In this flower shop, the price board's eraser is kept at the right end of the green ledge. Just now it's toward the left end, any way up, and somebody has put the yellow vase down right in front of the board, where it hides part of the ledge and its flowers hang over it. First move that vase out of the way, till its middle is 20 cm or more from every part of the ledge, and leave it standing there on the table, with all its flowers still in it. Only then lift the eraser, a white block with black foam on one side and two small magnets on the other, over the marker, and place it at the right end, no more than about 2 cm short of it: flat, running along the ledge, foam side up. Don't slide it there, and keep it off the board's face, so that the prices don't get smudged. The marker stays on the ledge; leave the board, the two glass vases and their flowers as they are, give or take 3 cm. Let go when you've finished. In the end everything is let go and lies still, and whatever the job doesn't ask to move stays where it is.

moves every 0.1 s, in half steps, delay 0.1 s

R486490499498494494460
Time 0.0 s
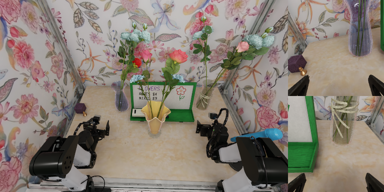C546 R588682375508531595600499492093 L430674371505515599598520492094

R472480498495488490460
R446464496492478481471
R426452498488472473490
R416452495481468466495
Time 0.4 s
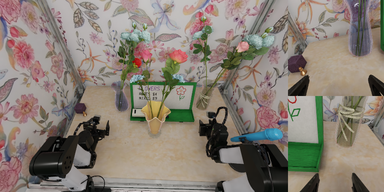C546 R581675375501530595600493501046 L430674371505515599598520492094

R417464487473468464500
R422474477467470461500
R426480472463470459500
R427480466463470457500
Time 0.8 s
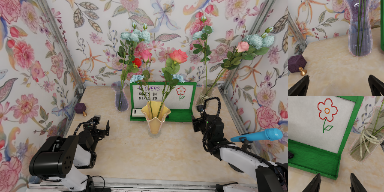C546 R565663375489537592595477521046 L430674371505515599598520492094

R431476460463470457500
R434474454463468457500
R436470451465468459500
R438470447465468459500
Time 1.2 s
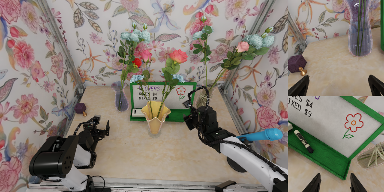C546 R553655372481548585586466538046 L430674371505515599598520492094

R440472443465468459500
R442478443463468457500
R447482441463468457500
R447486439463468457500
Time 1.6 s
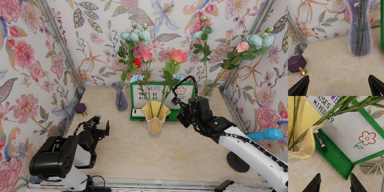C546 R540645367475561575570458557046 L430674371505515599598520492094

R451486440463468457500
R451490442465466457500
R450494444465466457500
R450502446465466457500
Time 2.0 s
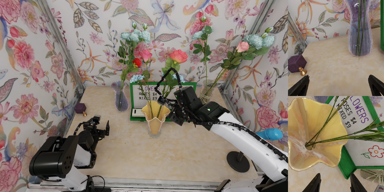C546 R526638360474575560548456576046 L430674371505515599598520492094

R454506448465468457500
R476512456473478466500
R485518461475480468500
R489520463476482470500
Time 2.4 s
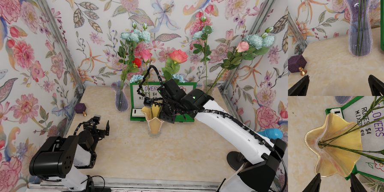C546 R517637356478585547530460586046 L430674371505515599598520492094

R480516470480482472500
R482518470482484474500
R490518473484486477500
R496516478486488479500
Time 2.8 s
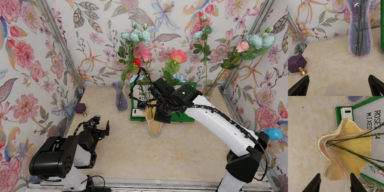C546 R511638354482590540520463591046 L430674371505515599598520492094

R497514482488490481500
R497516482487490483500
R495516482487490483500
R495516482489490483500
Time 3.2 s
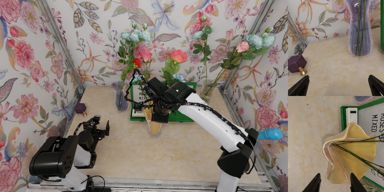C546 R509639354485592536514466593046 L430674371505515599598520492094

R499514482491492485500
R505512482491496487500
R509510485493498489500
R507508489495498492500
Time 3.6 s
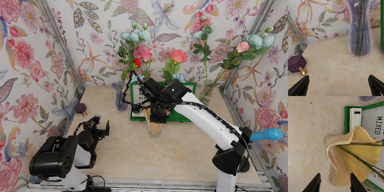C546 R508640353487593534511467594046 L430674371505515599598520492094

R507510489495498492500
R507508489495498492500
R507508491497498494500
R504504494
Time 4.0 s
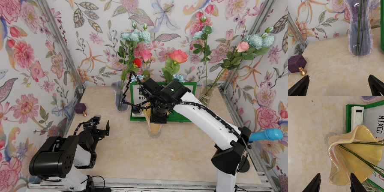C546 R508641352489594533510468594046 L430674371505515599598520492094

R504502496
R502502496
hold
hold
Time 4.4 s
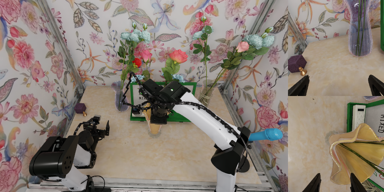C546 R509641351490594532509469594046 L430674371505515599598520492094

hold
hold
hold
hold
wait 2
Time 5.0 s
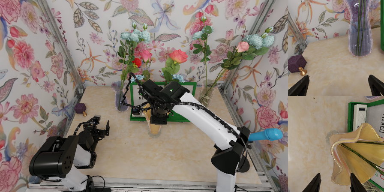C546 R509641351490594532509469595046 L430674371505515599598520492094

hold
R506508504500504502500
R513520507500506502500
R509534513502506502500
R500534520504504504500
R494530528505504506500
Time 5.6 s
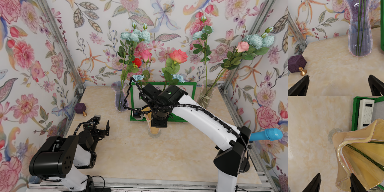C546 R510647350493595530508471595046 L430674371505515599598520492094

R494516528505504506500
R494512524505504506500
R494510522505502506500
R497514518503502506500
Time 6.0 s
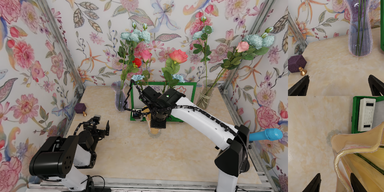C546 R509653353493595531510470595046 L430674371505515599598520492094

R499510518504502504500
R499506518503502506500
R499506516503502506500
R499510516
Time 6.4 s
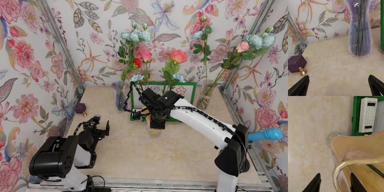C546 R509656354493595531510470595046 L430674371505515599598520492094

R499504514
R499496512504502504500
R501494510
R501494508
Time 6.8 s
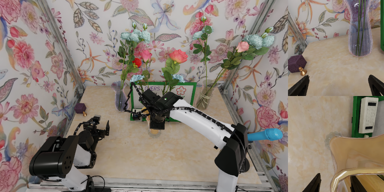C546 R509657355492595532510469595046 L430674371505515599598520492094

R501494508
R503494506
R502494506
R502494504
R500496502
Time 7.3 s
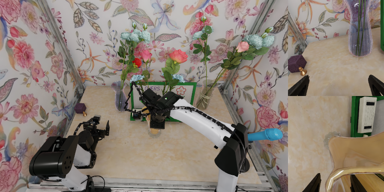C546 R509657356492594532511469594046 L430674371505515599598520492094

R500496502
R500496500
R500496500
hold
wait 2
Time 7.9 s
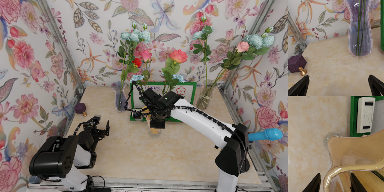C546 R509656356492594532511469594046 L430674371505515599598520492094

hold
R500498500500500500460
R500498500500500500460
R500498500500500500476
R498500500500500500492
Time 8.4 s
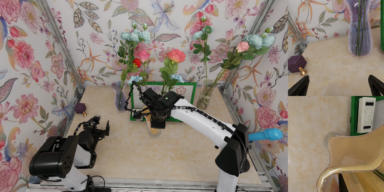C546 R509656356491594532511469594009 L430674371505515599598520492094

R498500502500500500492
R498500502500500500492
hold
hold
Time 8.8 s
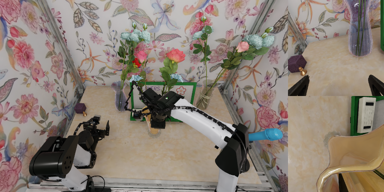C546 R509656356491594532511469594009 L430674371505515599598520492094

R498486502
R498470502
R498452502
R496436506506500502492
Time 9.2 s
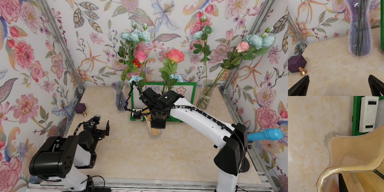C546 R509656355493596529510472595009 L430674371505515599598520492094

R495442512509500507492
R493452515513500507492
R493468515513502507492
R493470517513502507492
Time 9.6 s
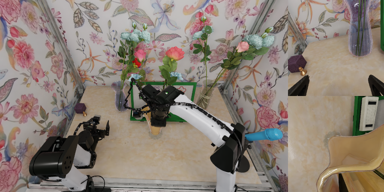C546 R510652354494596526510474596009 L430674371505515599598520492094

R490470519513502507492
R488470521515500509492
R488470521515500509492
R492478519511500507492
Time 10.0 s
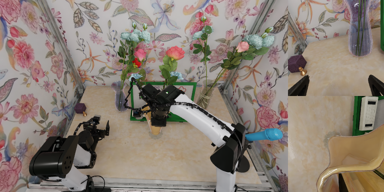C546 R509651354493596527510473596009 L430674371505515599598520492094

R495480516510502505492
R497482512510502503492
R501490510508502501492
R502496504
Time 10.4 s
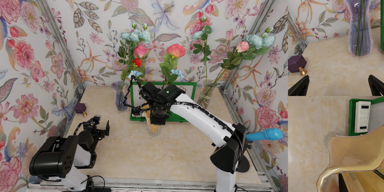C546 R508649356491595531511470595009 L430674371505515599598520492094

hold
hold
hold
hold
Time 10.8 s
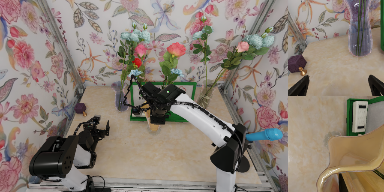C546 R509649356491594532511469594009 L430674371505515599598520492094

hold
hold
hold
hold
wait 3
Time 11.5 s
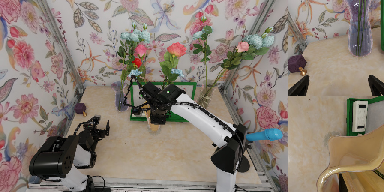C546 R509648356491594532511469594009 L430674371505515599598520492094

hold
hold
R504500494498496500492 L515500509496506504474
R507500491500492500492 L529502516491512509474
R512500477500484500492 L552500532487522517487
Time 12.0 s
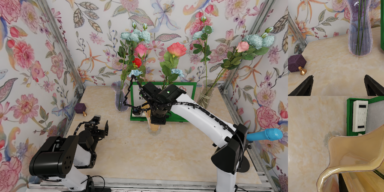C546 R509649355492594532511469594009 L430675372505517598597521491068

R513500469500476502492 L571498542482530523500
R506498474498480502492 L560504531482524521500
R507498468498472504492 L562514525476526522500
R505502458498464504492 L568522526472528526500
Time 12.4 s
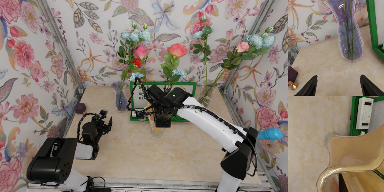C546 R513648352490594533503467595009 L439673378515524596593528478068

R503508462496468504492 L556516521478524520500
R506504452494462503492 L560510521476528522500
R506504450496458506492 L563518519470530526500
R511506439496450504492 L578512525467534529500
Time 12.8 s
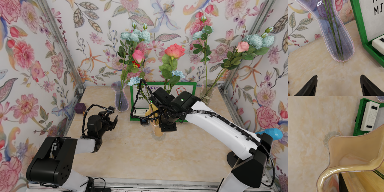C546 R517648345486594531489467594009 L448674384523537590586534463068

R514506431494446503492 L580510525465536531500
R512504433494444505492 L575528514459536535500
R508506432494444505492 L568542508455536536500
R506510430494444505492 L562542499455536536500
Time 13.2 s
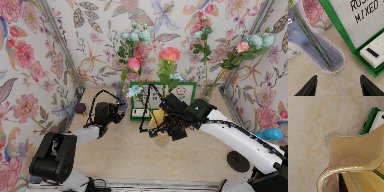C546 R524648334480594527468467589009 L460670391531551580573541446068

R506510430492442505492 L561538495455536536500
R506510430492442505492 L555534490455536536500
R504510426490442505492 L551532486455536536500
R504514426488444505492 L546534482455538536500
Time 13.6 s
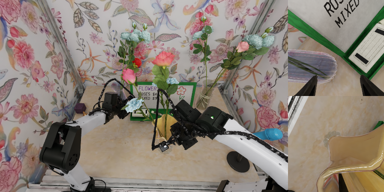C546 R528648327475594525451466580009 L468671394533567567559541430068

R504516426486446503492 L540536477455536536500
R495516443484458503492 L525534470464528527500
R490520449484462505492 L521532468464528527500
R486524453484466505492 L519530467462530527500
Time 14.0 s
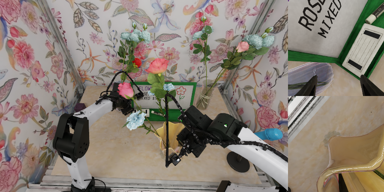C546 R533649318473594520435466569009 L474672395530582549540536416068

R481520460483472507492 L518522479470524522500
R477520466483476509492 L516522475468528523500
R474522470483478509492 L513526467464530527500
R472520472483482509492 L512520475470526522500
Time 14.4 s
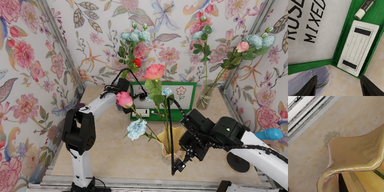C546 R535651316473594518430468564009 L477672396527589537528530409068

R470520475483484511492 L507524468470528524500
R467518481485486511492 L501528462466530527500
R465516481485488511492 L500524470472526524500
R465516481485488511492 L499526468472526524500
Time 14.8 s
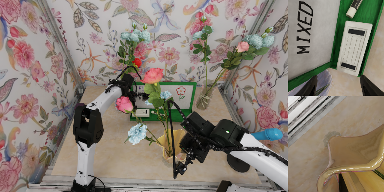C546 R536654315473595517429469563009 L479673397522594526514523404068

R465516483485488511492 L493530459468528525500
R467518483485488511492 L495522467474522520500
R467516483485490511492 L493522465479514514500
R467512483485490511492 L489520459481508510500
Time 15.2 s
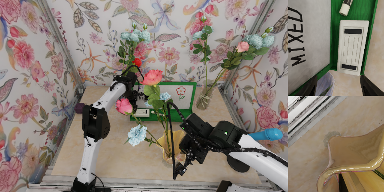C546 R536656314473595517428469562009 L479674397517597517502517401068

R467508483485490513492 L494514469485506507500
R467506483485490511492 L498512476490506505500
R467506481485488511492 L498512480490504505500
R469506481483490511492 L499510484492504503500
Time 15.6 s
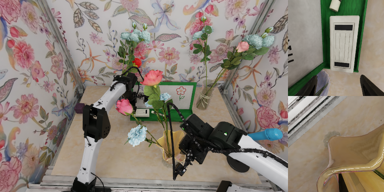C546 R535656315473595517428468562009 L478675394514598512499512401068

R469506481483490511492 L501508490494502503500
R469506481483490509492 L500506496
R475506484485492509492
R481504484487492507492
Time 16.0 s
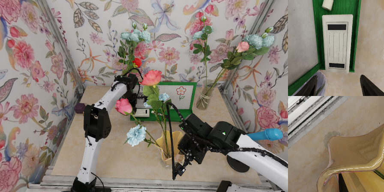C546 R533656314470594514428467561009 L478676393513599508498509400068

R489504485490494503492
R495502486492496501492
R501502490
R503502492
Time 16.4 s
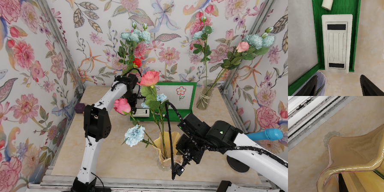C546 R531657313467594511427467560009 L478676393513599509498509400068

R505502492
R504502494
R504502494
R504502494
R504502494
R504502494
R504502494
R504502494
R504502494
R504502496
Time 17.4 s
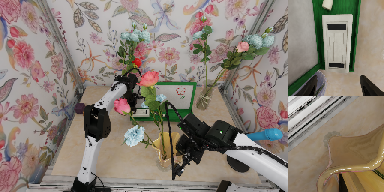C546 R531657313467594510427468560009 L478676393513599509498509400068

R504502496
R504502498
R504502498
R504502500
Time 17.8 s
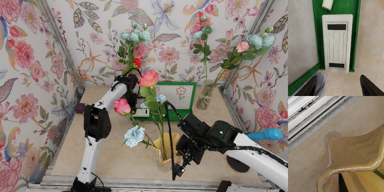C546 R531657312467594509427468560009 L478676393513599509498509400068

R504502500
R504502500
R504502500
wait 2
R502502500500502498530
R502502502500502500530
R502502502500502498522
R506504504
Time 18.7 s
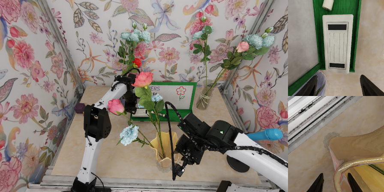C546 R530656312466594509427468560037 L478676393513599509498509400068

R506506504
R506506504
R510492503 L502512502
R514480501 L506524502
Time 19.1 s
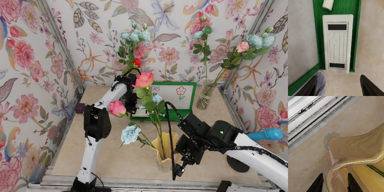C546 R530656312466593509427468560038 L478676393513599509498509400068

R520462500 L508538505
R524458498 L508550501
R526464496 L508550501
R525478494498498494500 L508540501
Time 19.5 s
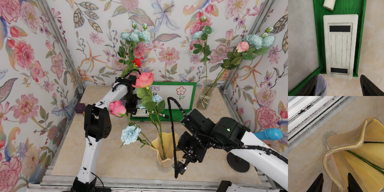C546 R531649312464593511429465561038 L479680394513599510498510401068

R523486492498498494500 L508532501
R521488492497496494500 L506528498
R517486493498496494500 L504530496
R514484495 L504532494
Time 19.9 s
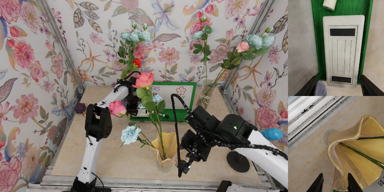C546 R534645312465593511429466561038 L480684395514599511497511401068

R512490495498496496500 L504530494498500500500
R512492495496498496500 L504530494
R512492495496498496500 L505528492
R508494497498496496500 L504516494
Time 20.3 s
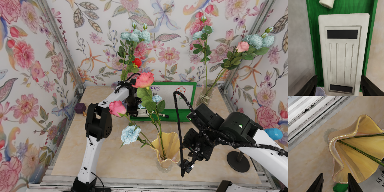C546 R535642311465593511429466561038 L480687396514599510497511401068

R506500497498496496500 L504512494
R506504497496496496500 L503510492
R504506498 L503510490
R504506498 L503510490
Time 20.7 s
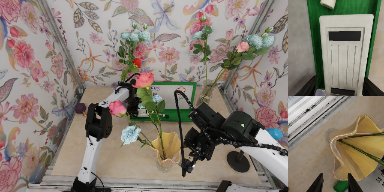C546 R536642311466593511428467561038 L481688396514598511497512401068

R502504498 L501510488
L501508490
L500504494
hold
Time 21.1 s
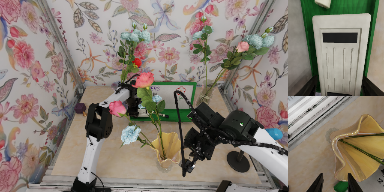C546 R536642311467594510427468560038 L481689395513599510497510401068

hold
hold
L500498498500498500460
L500498498500500500460
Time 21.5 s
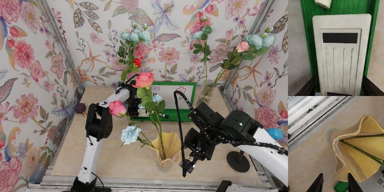C546 R536642311467594509427468560038 L481689395513599510498510401051

L500498498500500500460
L500498498500500500460
L500498500500500500460
L500498498500500500460
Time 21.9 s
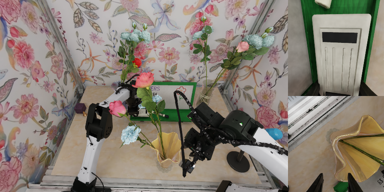C546 R536642311467594509427468560038 L481689395513599510498510401049

R505498514502506504530 L500476500
R510494527501512510530 L500454498
R516492549502520520515 L504432500503498488490
R517490564504524528500 L506420500504494478490
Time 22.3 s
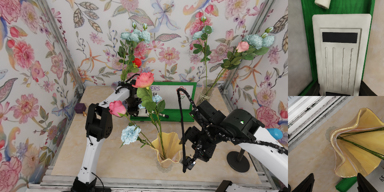C546 R538642314466593510431467565067 L481687395513599509498510400049

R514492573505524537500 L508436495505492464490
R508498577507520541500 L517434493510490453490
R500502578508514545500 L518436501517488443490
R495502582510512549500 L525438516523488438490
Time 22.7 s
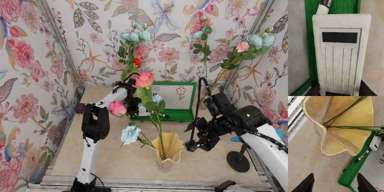C546 R543641326454587519450457576067 L482683391525597507502507400049

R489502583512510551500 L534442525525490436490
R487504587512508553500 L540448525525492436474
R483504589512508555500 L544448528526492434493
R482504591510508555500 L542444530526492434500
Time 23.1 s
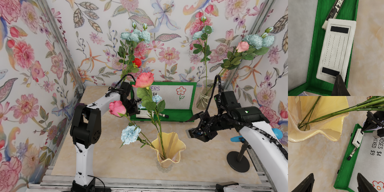C546 R545643341436572528473445579067 L486683388550585515512510401000

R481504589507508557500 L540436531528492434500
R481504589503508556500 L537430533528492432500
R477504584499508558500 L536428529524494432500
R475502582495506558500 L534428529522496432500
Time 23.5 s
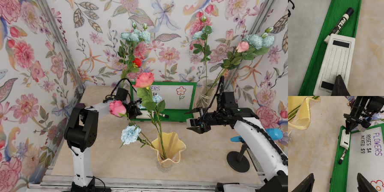C546 R544647354422554532492441581067 L490683388570568522522509403000

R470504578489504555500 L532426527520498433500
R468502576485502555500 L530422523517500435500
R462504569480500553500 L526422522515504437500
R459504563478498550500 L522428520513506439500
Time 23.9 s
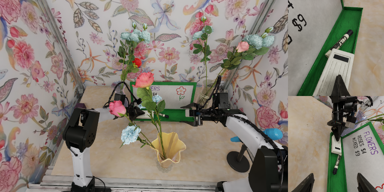C546 R541650367412535531510449586067 L495679389586545525527503404000

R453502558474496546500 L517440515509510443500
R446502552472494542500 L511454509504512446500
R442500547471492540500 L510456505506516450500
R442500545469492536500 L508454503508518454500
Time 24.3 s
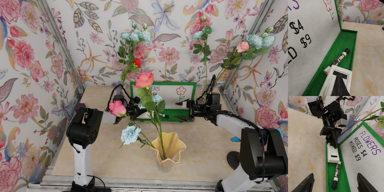C546 R534654376406521526518466592067 L499676390595522522523494403000

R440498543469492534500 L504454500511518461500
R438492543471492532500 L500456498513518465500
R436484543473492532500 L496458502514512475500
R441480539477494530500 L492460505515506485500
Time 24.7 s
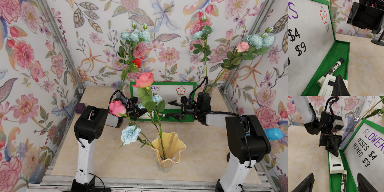C546 R526658382403512520518486597067 L501674389599508514515489402000

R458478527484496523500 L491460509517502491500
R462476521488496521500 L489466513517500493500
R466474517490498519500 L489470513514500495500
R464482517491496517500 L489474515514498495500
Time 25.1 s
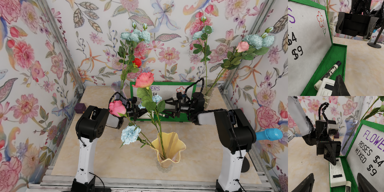C546 R520658387401504516516499599067 L501672388599504512512490401000

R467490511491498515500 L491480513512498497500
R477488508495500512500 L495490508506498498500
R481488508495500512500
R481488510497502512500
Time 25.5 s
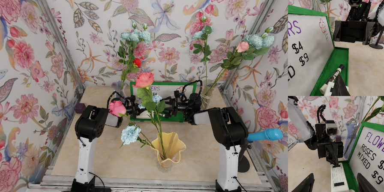C546 R516657389401499513513506599067 L500669390599501513513495401000

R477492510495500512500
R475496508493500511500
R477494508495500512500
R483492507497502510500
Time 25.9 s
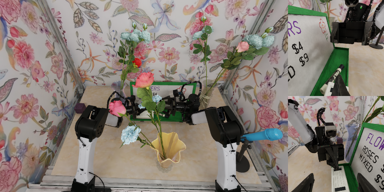C546 R514658389401496511511509599067 L500669390599501513513495401000

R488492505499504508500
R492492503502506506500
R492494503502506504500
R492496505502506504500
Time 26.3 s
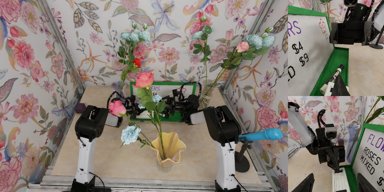C546 R513657390401494510510511599067 L500669390599501513513495401000

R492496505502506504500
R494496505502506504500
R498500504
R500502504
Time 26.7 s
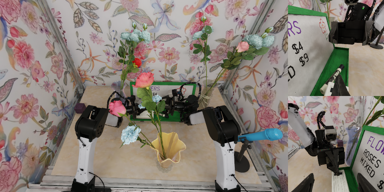C546 R512656390401492512511510599067 L500669390599501513513495401000

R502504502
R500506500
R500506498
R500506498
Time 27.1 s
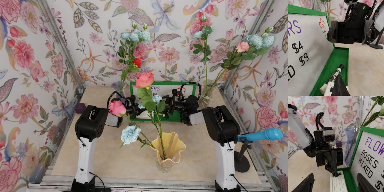C546 R512656390401492513513510599067 L500669390599501513513495401000

R500504498
R500504498
R500504498
R500504498
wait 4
R514500497498500498500 L498502502500498504540
R527500494 L498502502499494508540
R551498490496502496500 L496502504501490516540
R571490488498504496500 L492494505502484522529
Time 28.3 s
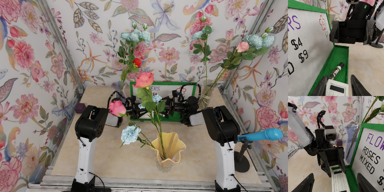C546 R514660389401493514513514598067 L499673390599505513514492401047

R582478485500506496500 L490484505506482529520
R578464482504504496500 L488486503507482533506
R547460484508500497500 L488500501505484537500
R521466486508498499500 L488512499503486540500
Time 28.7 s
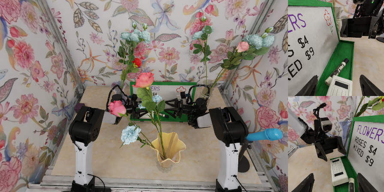C546 R527660389402496520519517597067 L498671392596519522523497403067

R507474489506496498500 L486510499504490545500
R501476490506496498500 L484500499506492549500
R503474492508496499500 L485494493506496551500
R503474492508498499500 L483496487506500553500
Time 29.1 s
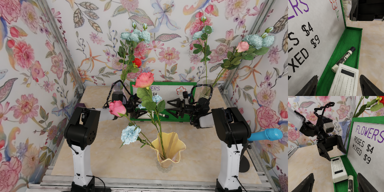C546 R527660388402496519518518597067 L495673394588539527528503404067

R502474494508498501500 L482500480502502554500
R502482496506500500500 L478504478499504556500
R502494500 L476502474495508556500
L474498472495510556500
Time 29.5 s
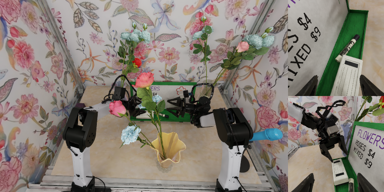C546 R527657388402496518517515597067 L493674394578557527526509404067

L472502472491512557500
L470514469487514557500
L470528469483514559500
L469540465479514558500
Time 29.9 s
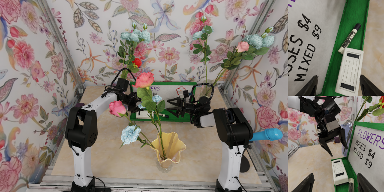C546 R527657388402496518517515597067 L491669395562574524519516403067

L469542463477514560500
L471534463479514558500
L473528468481516559500
L473528466481516559500
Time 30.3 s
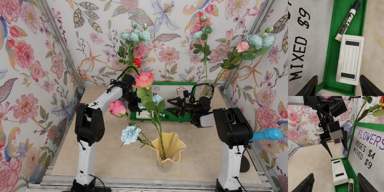C546 R527657387402495518517514598067 L488672395539591516508514401067

L475528468483514555500
L475528464484514551500
L475522464485510537500
L479514468488506525500
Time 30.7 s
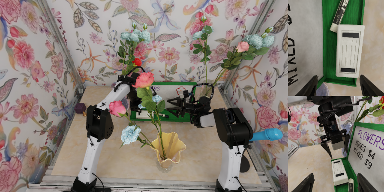C546 R527657387402495518517514598067 L487674394521597511500511401067

L480510470489504515500
L488506479491502509500
L495504484494502505500
L497504486496502504500
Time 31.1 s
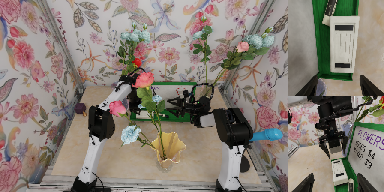C546 R527657387402495518517514598067 L485675392515599508498508400067

L499504488
L501504490
L501504492
L500504494
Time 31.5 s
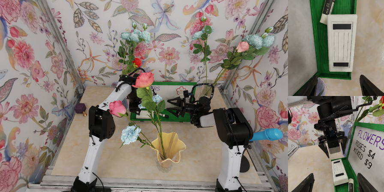C546 R527657387402495518517514598067 L485675391514599506497507400067

L500502496
hold
hold
hold
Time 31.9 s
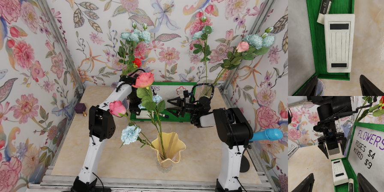C546 R527657387402495518517514598067 L485676391513599505497506400067

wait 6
L502508500
L506520502
L510530505
L513526511506498498500
L513522513508498497500
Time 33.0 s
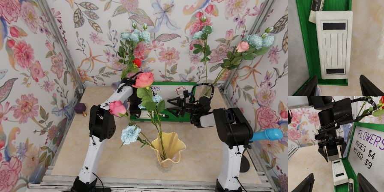C546 R527657387402495518517514598067 L485682389512599502496503400067

L511508515508498497500
L509500517508496495500
L509496517508496495500
L509502513506496497500
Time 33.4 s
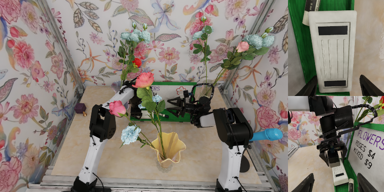C546 R527657387402495518517514598067 L486686390512599503495503400067

L509504511506496497500
L509504511506496497500
L507508509504494498500
L507500511506494497500
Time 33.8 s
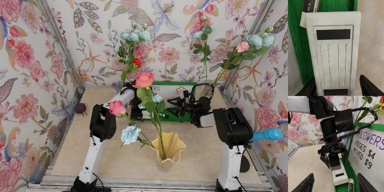C546 R527657387402495518517514598067 L487689390512599503495504400067

L505496510506494497500
L503494508504496498500
L503486510504496498500
L503484510506496497500
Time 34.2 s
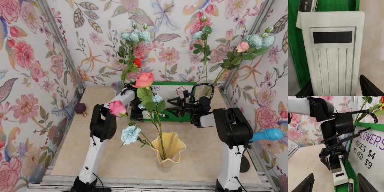C546 R527657387402495518517514598067 L487690390512599503496504400067

L503484510506496497500
L503484510506496498500
L502486506
L502486506
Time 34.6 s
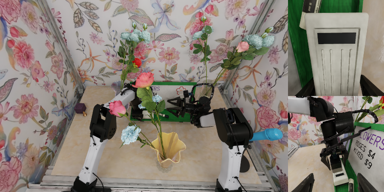C546 R527657387402495518517514598067 L487690391512599504498505400067

L502486504
L502486504
L502488504
L502492502
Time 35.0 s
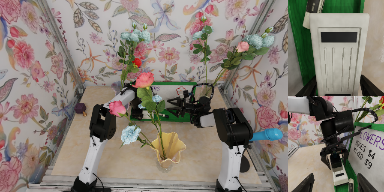C546 R527657387402495518517514598067 L488689391513599506498506400067

hold
hold
hold
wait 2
L500502500498500500460
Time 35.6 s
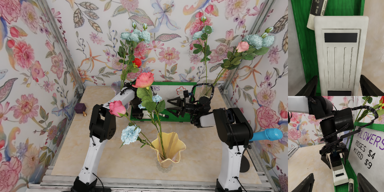C546 R527657387402495518517514598067 L488688391513599506498507400067

L500504500498500500460
L500504500498500500460
L498508498498502500460
L498508498498502500460
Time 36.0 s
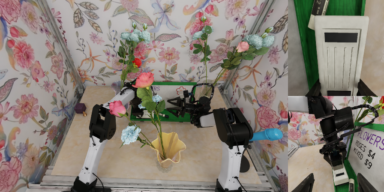C546 R527657387402495518517514598067 L488688392513599507498507400047

L498508498498500500460
L498490498
L498472496
L498450498
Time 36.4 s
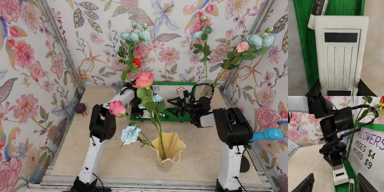C546 R527657387402495518517514598067 L488686391513599507498507400047

L498438498
L497464494
L493502487490502505490
L491536483483502507490
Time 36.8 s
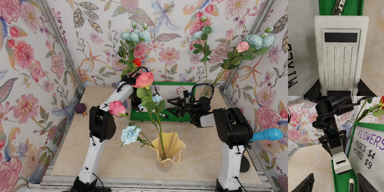C546 R527657387402495518517514598067 L489673393516598513498513401047

L493542487485500507490
L497534494490500503490
L498526498494500502490
L498522498494500502490
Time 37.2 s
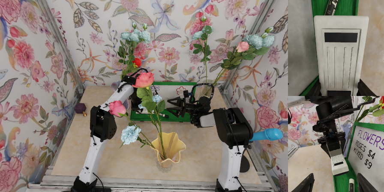C546 R527657387402495518517514598067 L488676392514599509498509400047

L500520498
L500514498
L502504498
L502496498
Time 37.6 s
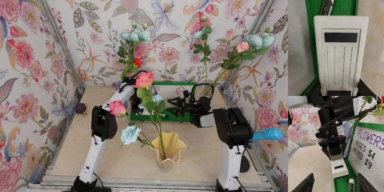C546 R527657387402495518517514598067 L488679391512599506498506400047

L502494500
L502494500
L502494500
L502494500
L500494500
L500494500
L500494500
L500494500
L506494500503500492490
L512492499501498484490
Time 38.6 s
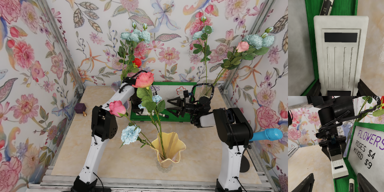C546 R527657387402495518517514598067 L488679391513599505498505400047

L524488496502496472490
L534472499507494458490
L540460503512490449490
L541454509515488443490
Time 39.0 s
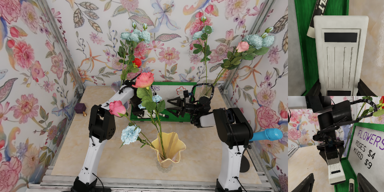C546 R527657387402495518517514598067 L491682387526597501499502400047

L545454516517490441490
L547458518515490439490
L549460518515492437490
L547458518513492437490
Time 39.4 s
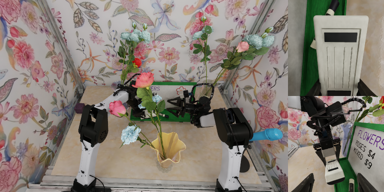C546 R527657387402495518517514598067 L495680385546589505505503400047

L546454522513492437490
L546448524515492435490
L544446524513494435490
L542444522513494435490
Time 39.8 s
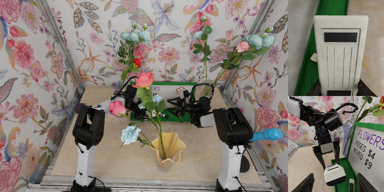C546 R527657387402495518517514598067 L501681385567574508510502401047

L542440526511496435490
L538438523511498437490
L536434523509500437490
L532438521507502438490
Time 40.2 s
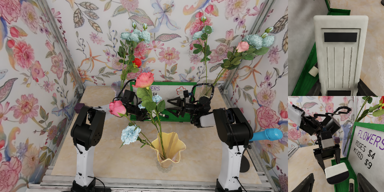C546 R527657387402495518517514598067 L506679385584553511514498401047

L527446516503506442490
L525458514500508448490
L519472510496512452490
L516478505496514455490
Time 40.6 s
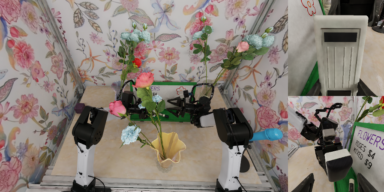C546 R527657387402495518517514598067 L511673387596527508510492401047

L512478501497516460490
L508476499499518462490
L504476496503518468490
L502476496504516472490
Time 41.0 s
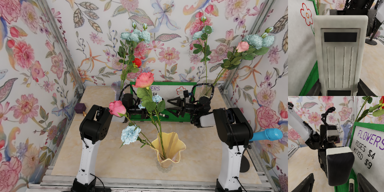C546 R527657387402495518517514598067 L514673387599512500502486401047

L500472500510510479490
L498470504511506485490
L496476506511502491490
L495484510509498493490
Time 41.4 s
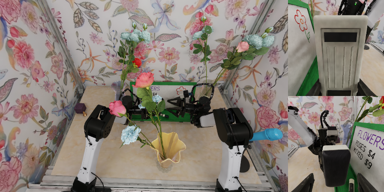C546 R527657387402495518517514598067 L515670385600502493493487401047

L495494512506496495490
L495498512506496497490
L495500512504496498490
L495500510
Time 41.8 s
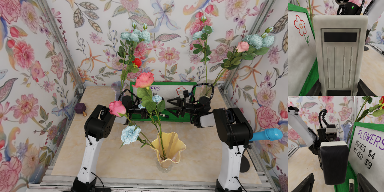C546 R527657387402495518517514598067 L514669386600501493493489401047

L497500508
L500502504
hold
hold
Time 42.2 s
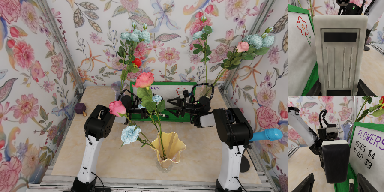C546 R527657387402495518517514598067 L514669387600501493493489401047

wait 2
R488498501
R476498504
R463498509
R455498510
R457500512
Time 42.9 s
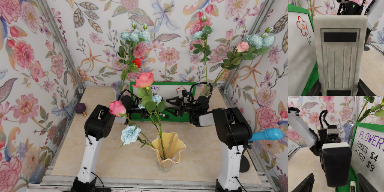C546 R524656388401495516515514598067 L514669387600501493493489401047

R473504512
R481504512
R483504513
R479502512
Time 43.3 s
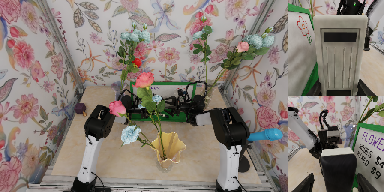C546 R520656388401496516515515598067 L514669387600501494494489401047

R477502510
R477502510
R479502510
R483504511
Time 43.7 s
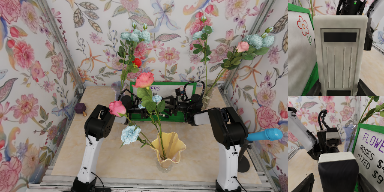C546 R516655389401496516515515598067 L514669387600501494494489401047

R489504509
R493504507
R496502506
R496502506
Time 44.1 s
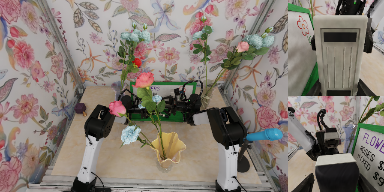C546 R515656390401496517516515598067 L514669387600501494494489401047

R496502504
R496502502
hold
hold
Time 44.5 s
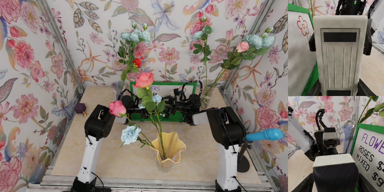C546 R515656390402496518517514597067 L514669387600501494494489401047

hold
hold
R500500500500498500460
R500500500500498500460
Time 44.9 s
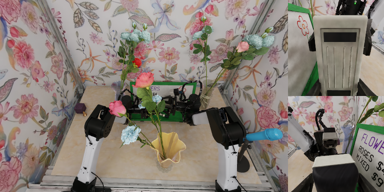C546 R515656390402496518518514597052 L514669387600501494494489401047

R500500500500498500460
R500500498500498500460
R500500498500498500460
hold
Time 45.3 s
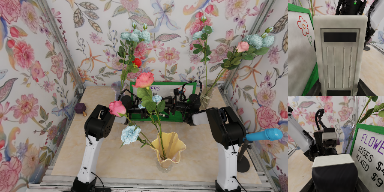C546 R515656391402496518518514597051 L514669387600501494494489401047

L500500498500500500520
L500500498500500500520
L500500498500500500517
hold
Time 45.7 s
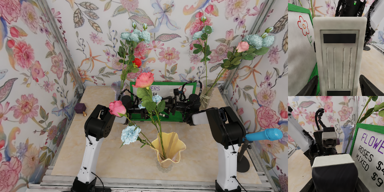C546 R515656391402496518517514597051 L514669387600501494494489401066

R502496498
R502496498
R502496498 L478500500
R502496500 L456500500
R502496500 L428496498
R502496500 L410488497
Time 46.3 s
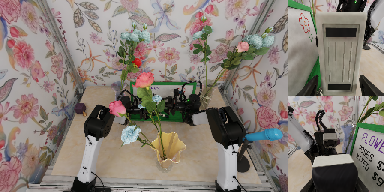C546 R515657391402496518517514597051 L509672387600502496496487401066

R500496500 L404476490504504496500
R500496500 L437464487508506497500
R502496500500504498490 L442454477510508497500
R504498500500508494490 L438450469510508499500
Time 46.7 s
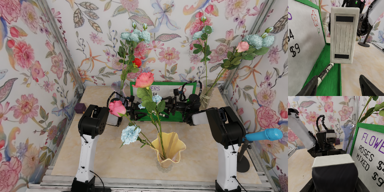C546 R515657390402496518517514597051 L497673388600501498498485401066

R504500500501508492490 L442452469508508499500
R508500499501514484490 L457458480508506499500
R512502499502520476490 L481466486508506499500
R516510499503524468490 L495474486506506500500
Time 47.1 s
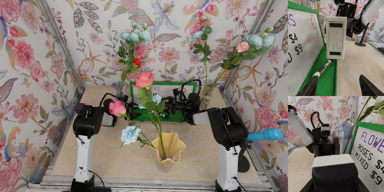C546 R515656390402501521521512597051 L489670385600500496496488401066

R520518502503524462490 L499478490504504500500
R522534500502522456490 L501478490
R524544498498522450490 L501476492
R528542496500518446490 L500480494
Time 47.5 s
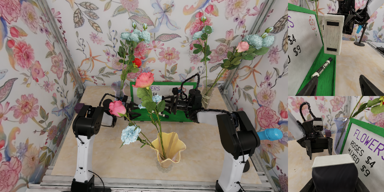C546 R518657391407517532534505594051 L489668384600500495495489401066

R530532496503514442490 L500488496
R531526494503510440490
R533528491499506438490
R535532485495502437490
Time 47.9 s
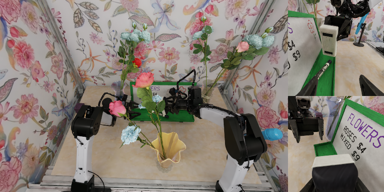C546 R522660393416537539540494592051 L489667384600500494494491401066

R540536481493500437490
R542536479491498437490
R544540480489498437490
R546544482485496437490
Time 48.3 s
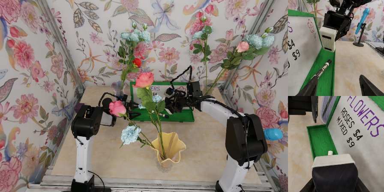C546 R528662394430559541538483591051 L489667384600500494494490401066

R548554482481494436490
R550566482477494438490
R552570478473494438490
R552568478473492438490
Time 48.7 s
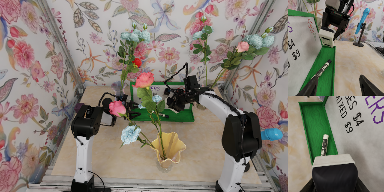C546 R534665395449577538532476592051 L489667384600500494494490401066

R552562480473492438490
R554562480473490438490
R554562478471490439490
R544550476476492454490
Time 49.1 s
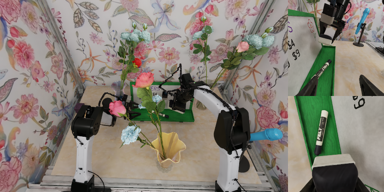C546 R541672397474592530522476595051 L489667384600500494494490401066

R540546471475492460490
R537540471477492464490
R530536478479490466490
R524536478480490470490
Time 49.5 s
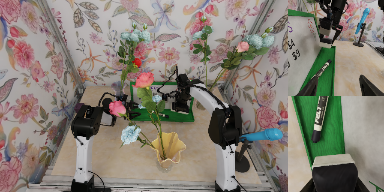C546 R545677398489596524517478596051 L489667384600500494494490401066

R522534476480492472490
R520532476480492474490
R520528478482492476490
R520530476482492476490
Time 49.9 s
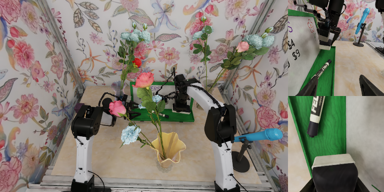C546 R548680398498598520512480597051 L489667384600500494494490401066

R518528473482492478490
R512522475483494485490
R508516477487494489490
R506514476487494491490
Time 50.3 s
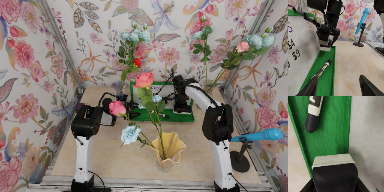C546 R549681398503598518510482598051 L489667384600500494494490401066

R504512476489494493490
R504512476489496493490
R504512480489496493490
R503512484492498495490
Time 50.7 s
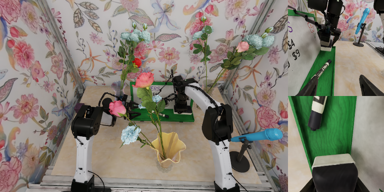C546 R550682396505599515508485599051 L489667384600500494494490401066

R503508492494498498490
R502502496
hold
hold
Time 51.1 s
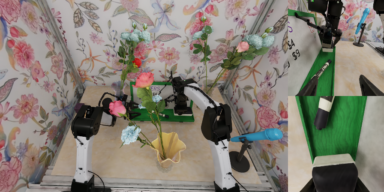C546 R550683395507599512507487599051 L489667384600500494494490401066

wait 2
R504514502
R506524504
R506526504500502500490
R505522506
R505518510
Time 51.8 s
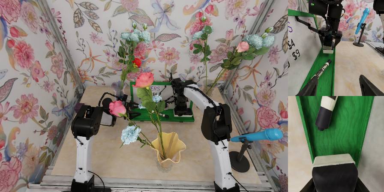C546 R550686394507599511507488599051 L489667384600500494494490401066

R505520508
R505524506
R505522506
R505522506
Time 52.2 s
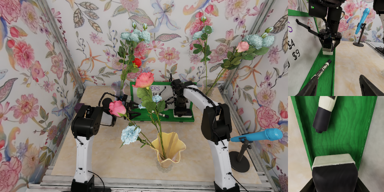C546 R550688394507599511507489599051 L489667384600500494494490401066

R503518508
R503518506
R503514506
R503510506
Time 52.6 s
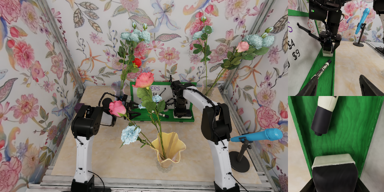C546 R550690394507599511507488599051 L489667384600500494494490401066

R505508506
R506508504
R506508504
R506508504
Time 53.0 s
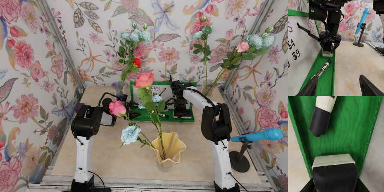C546 R550690395507599512507488599051 L489667384600500494494490401066

R506506502
R504504502
hold
hold
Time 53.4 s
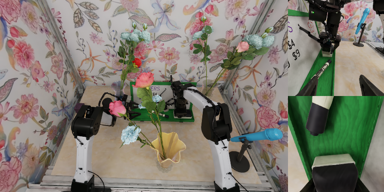C546 R551691395507599512507487599051 L489667384600500494495490401066

hold
hold
R500500500500500500514
R500500500500500500513
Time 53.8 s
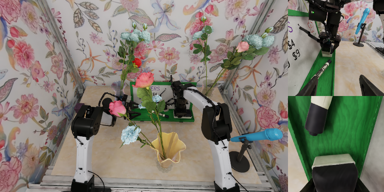C546 R551691395507599512507487599051 L489667384600500494495490401066

R500500500500500500512
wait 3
R498478494
R497456490
R495424482
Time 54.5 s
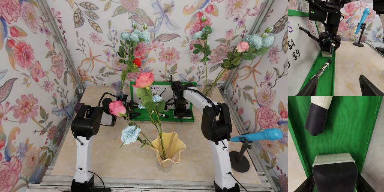C546 R551691395507599511507488599062 L489667384600500494495490401066

R492392479
R495408482
R495432482
R498458480
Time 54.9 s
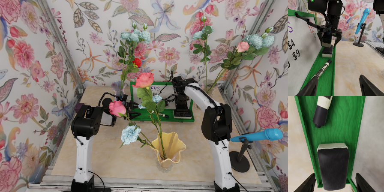C546 R551682395507599512507488599062 L489667384600500494495490401066

R495464486
R493462491
R492462495506502502500
R492464497508502503500
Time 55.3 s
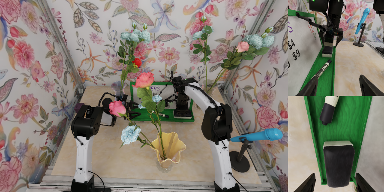C546 R551681393508599509507490599062 L489667384600500494495490401066

R494470498506502502500
R498482500
hold
R500506500
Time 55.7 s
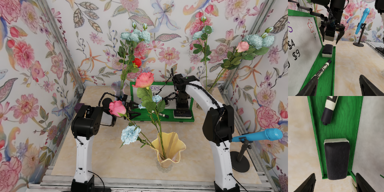C546 R550676393506599513508487599062 L489667384600500494495490401066

R500508500
R500508500
R500508500
R500508500
R500508500
R500508500
R500508500
R500508500
R500508500
R500508500
R500508500
R500508500
R500506502
R500504502
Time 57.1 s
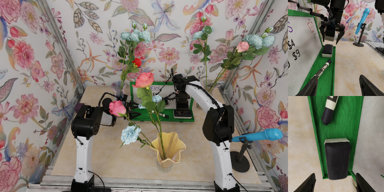C546 R550677392507599512508487599062 L489667384600500494495490401066

R500504502
hold
hold
hold
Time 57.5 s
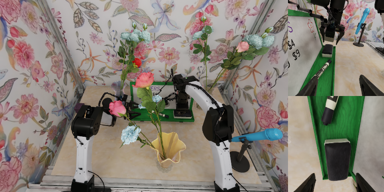C546 R550677392507599512508488599062 L489667384600500494495490401066

done
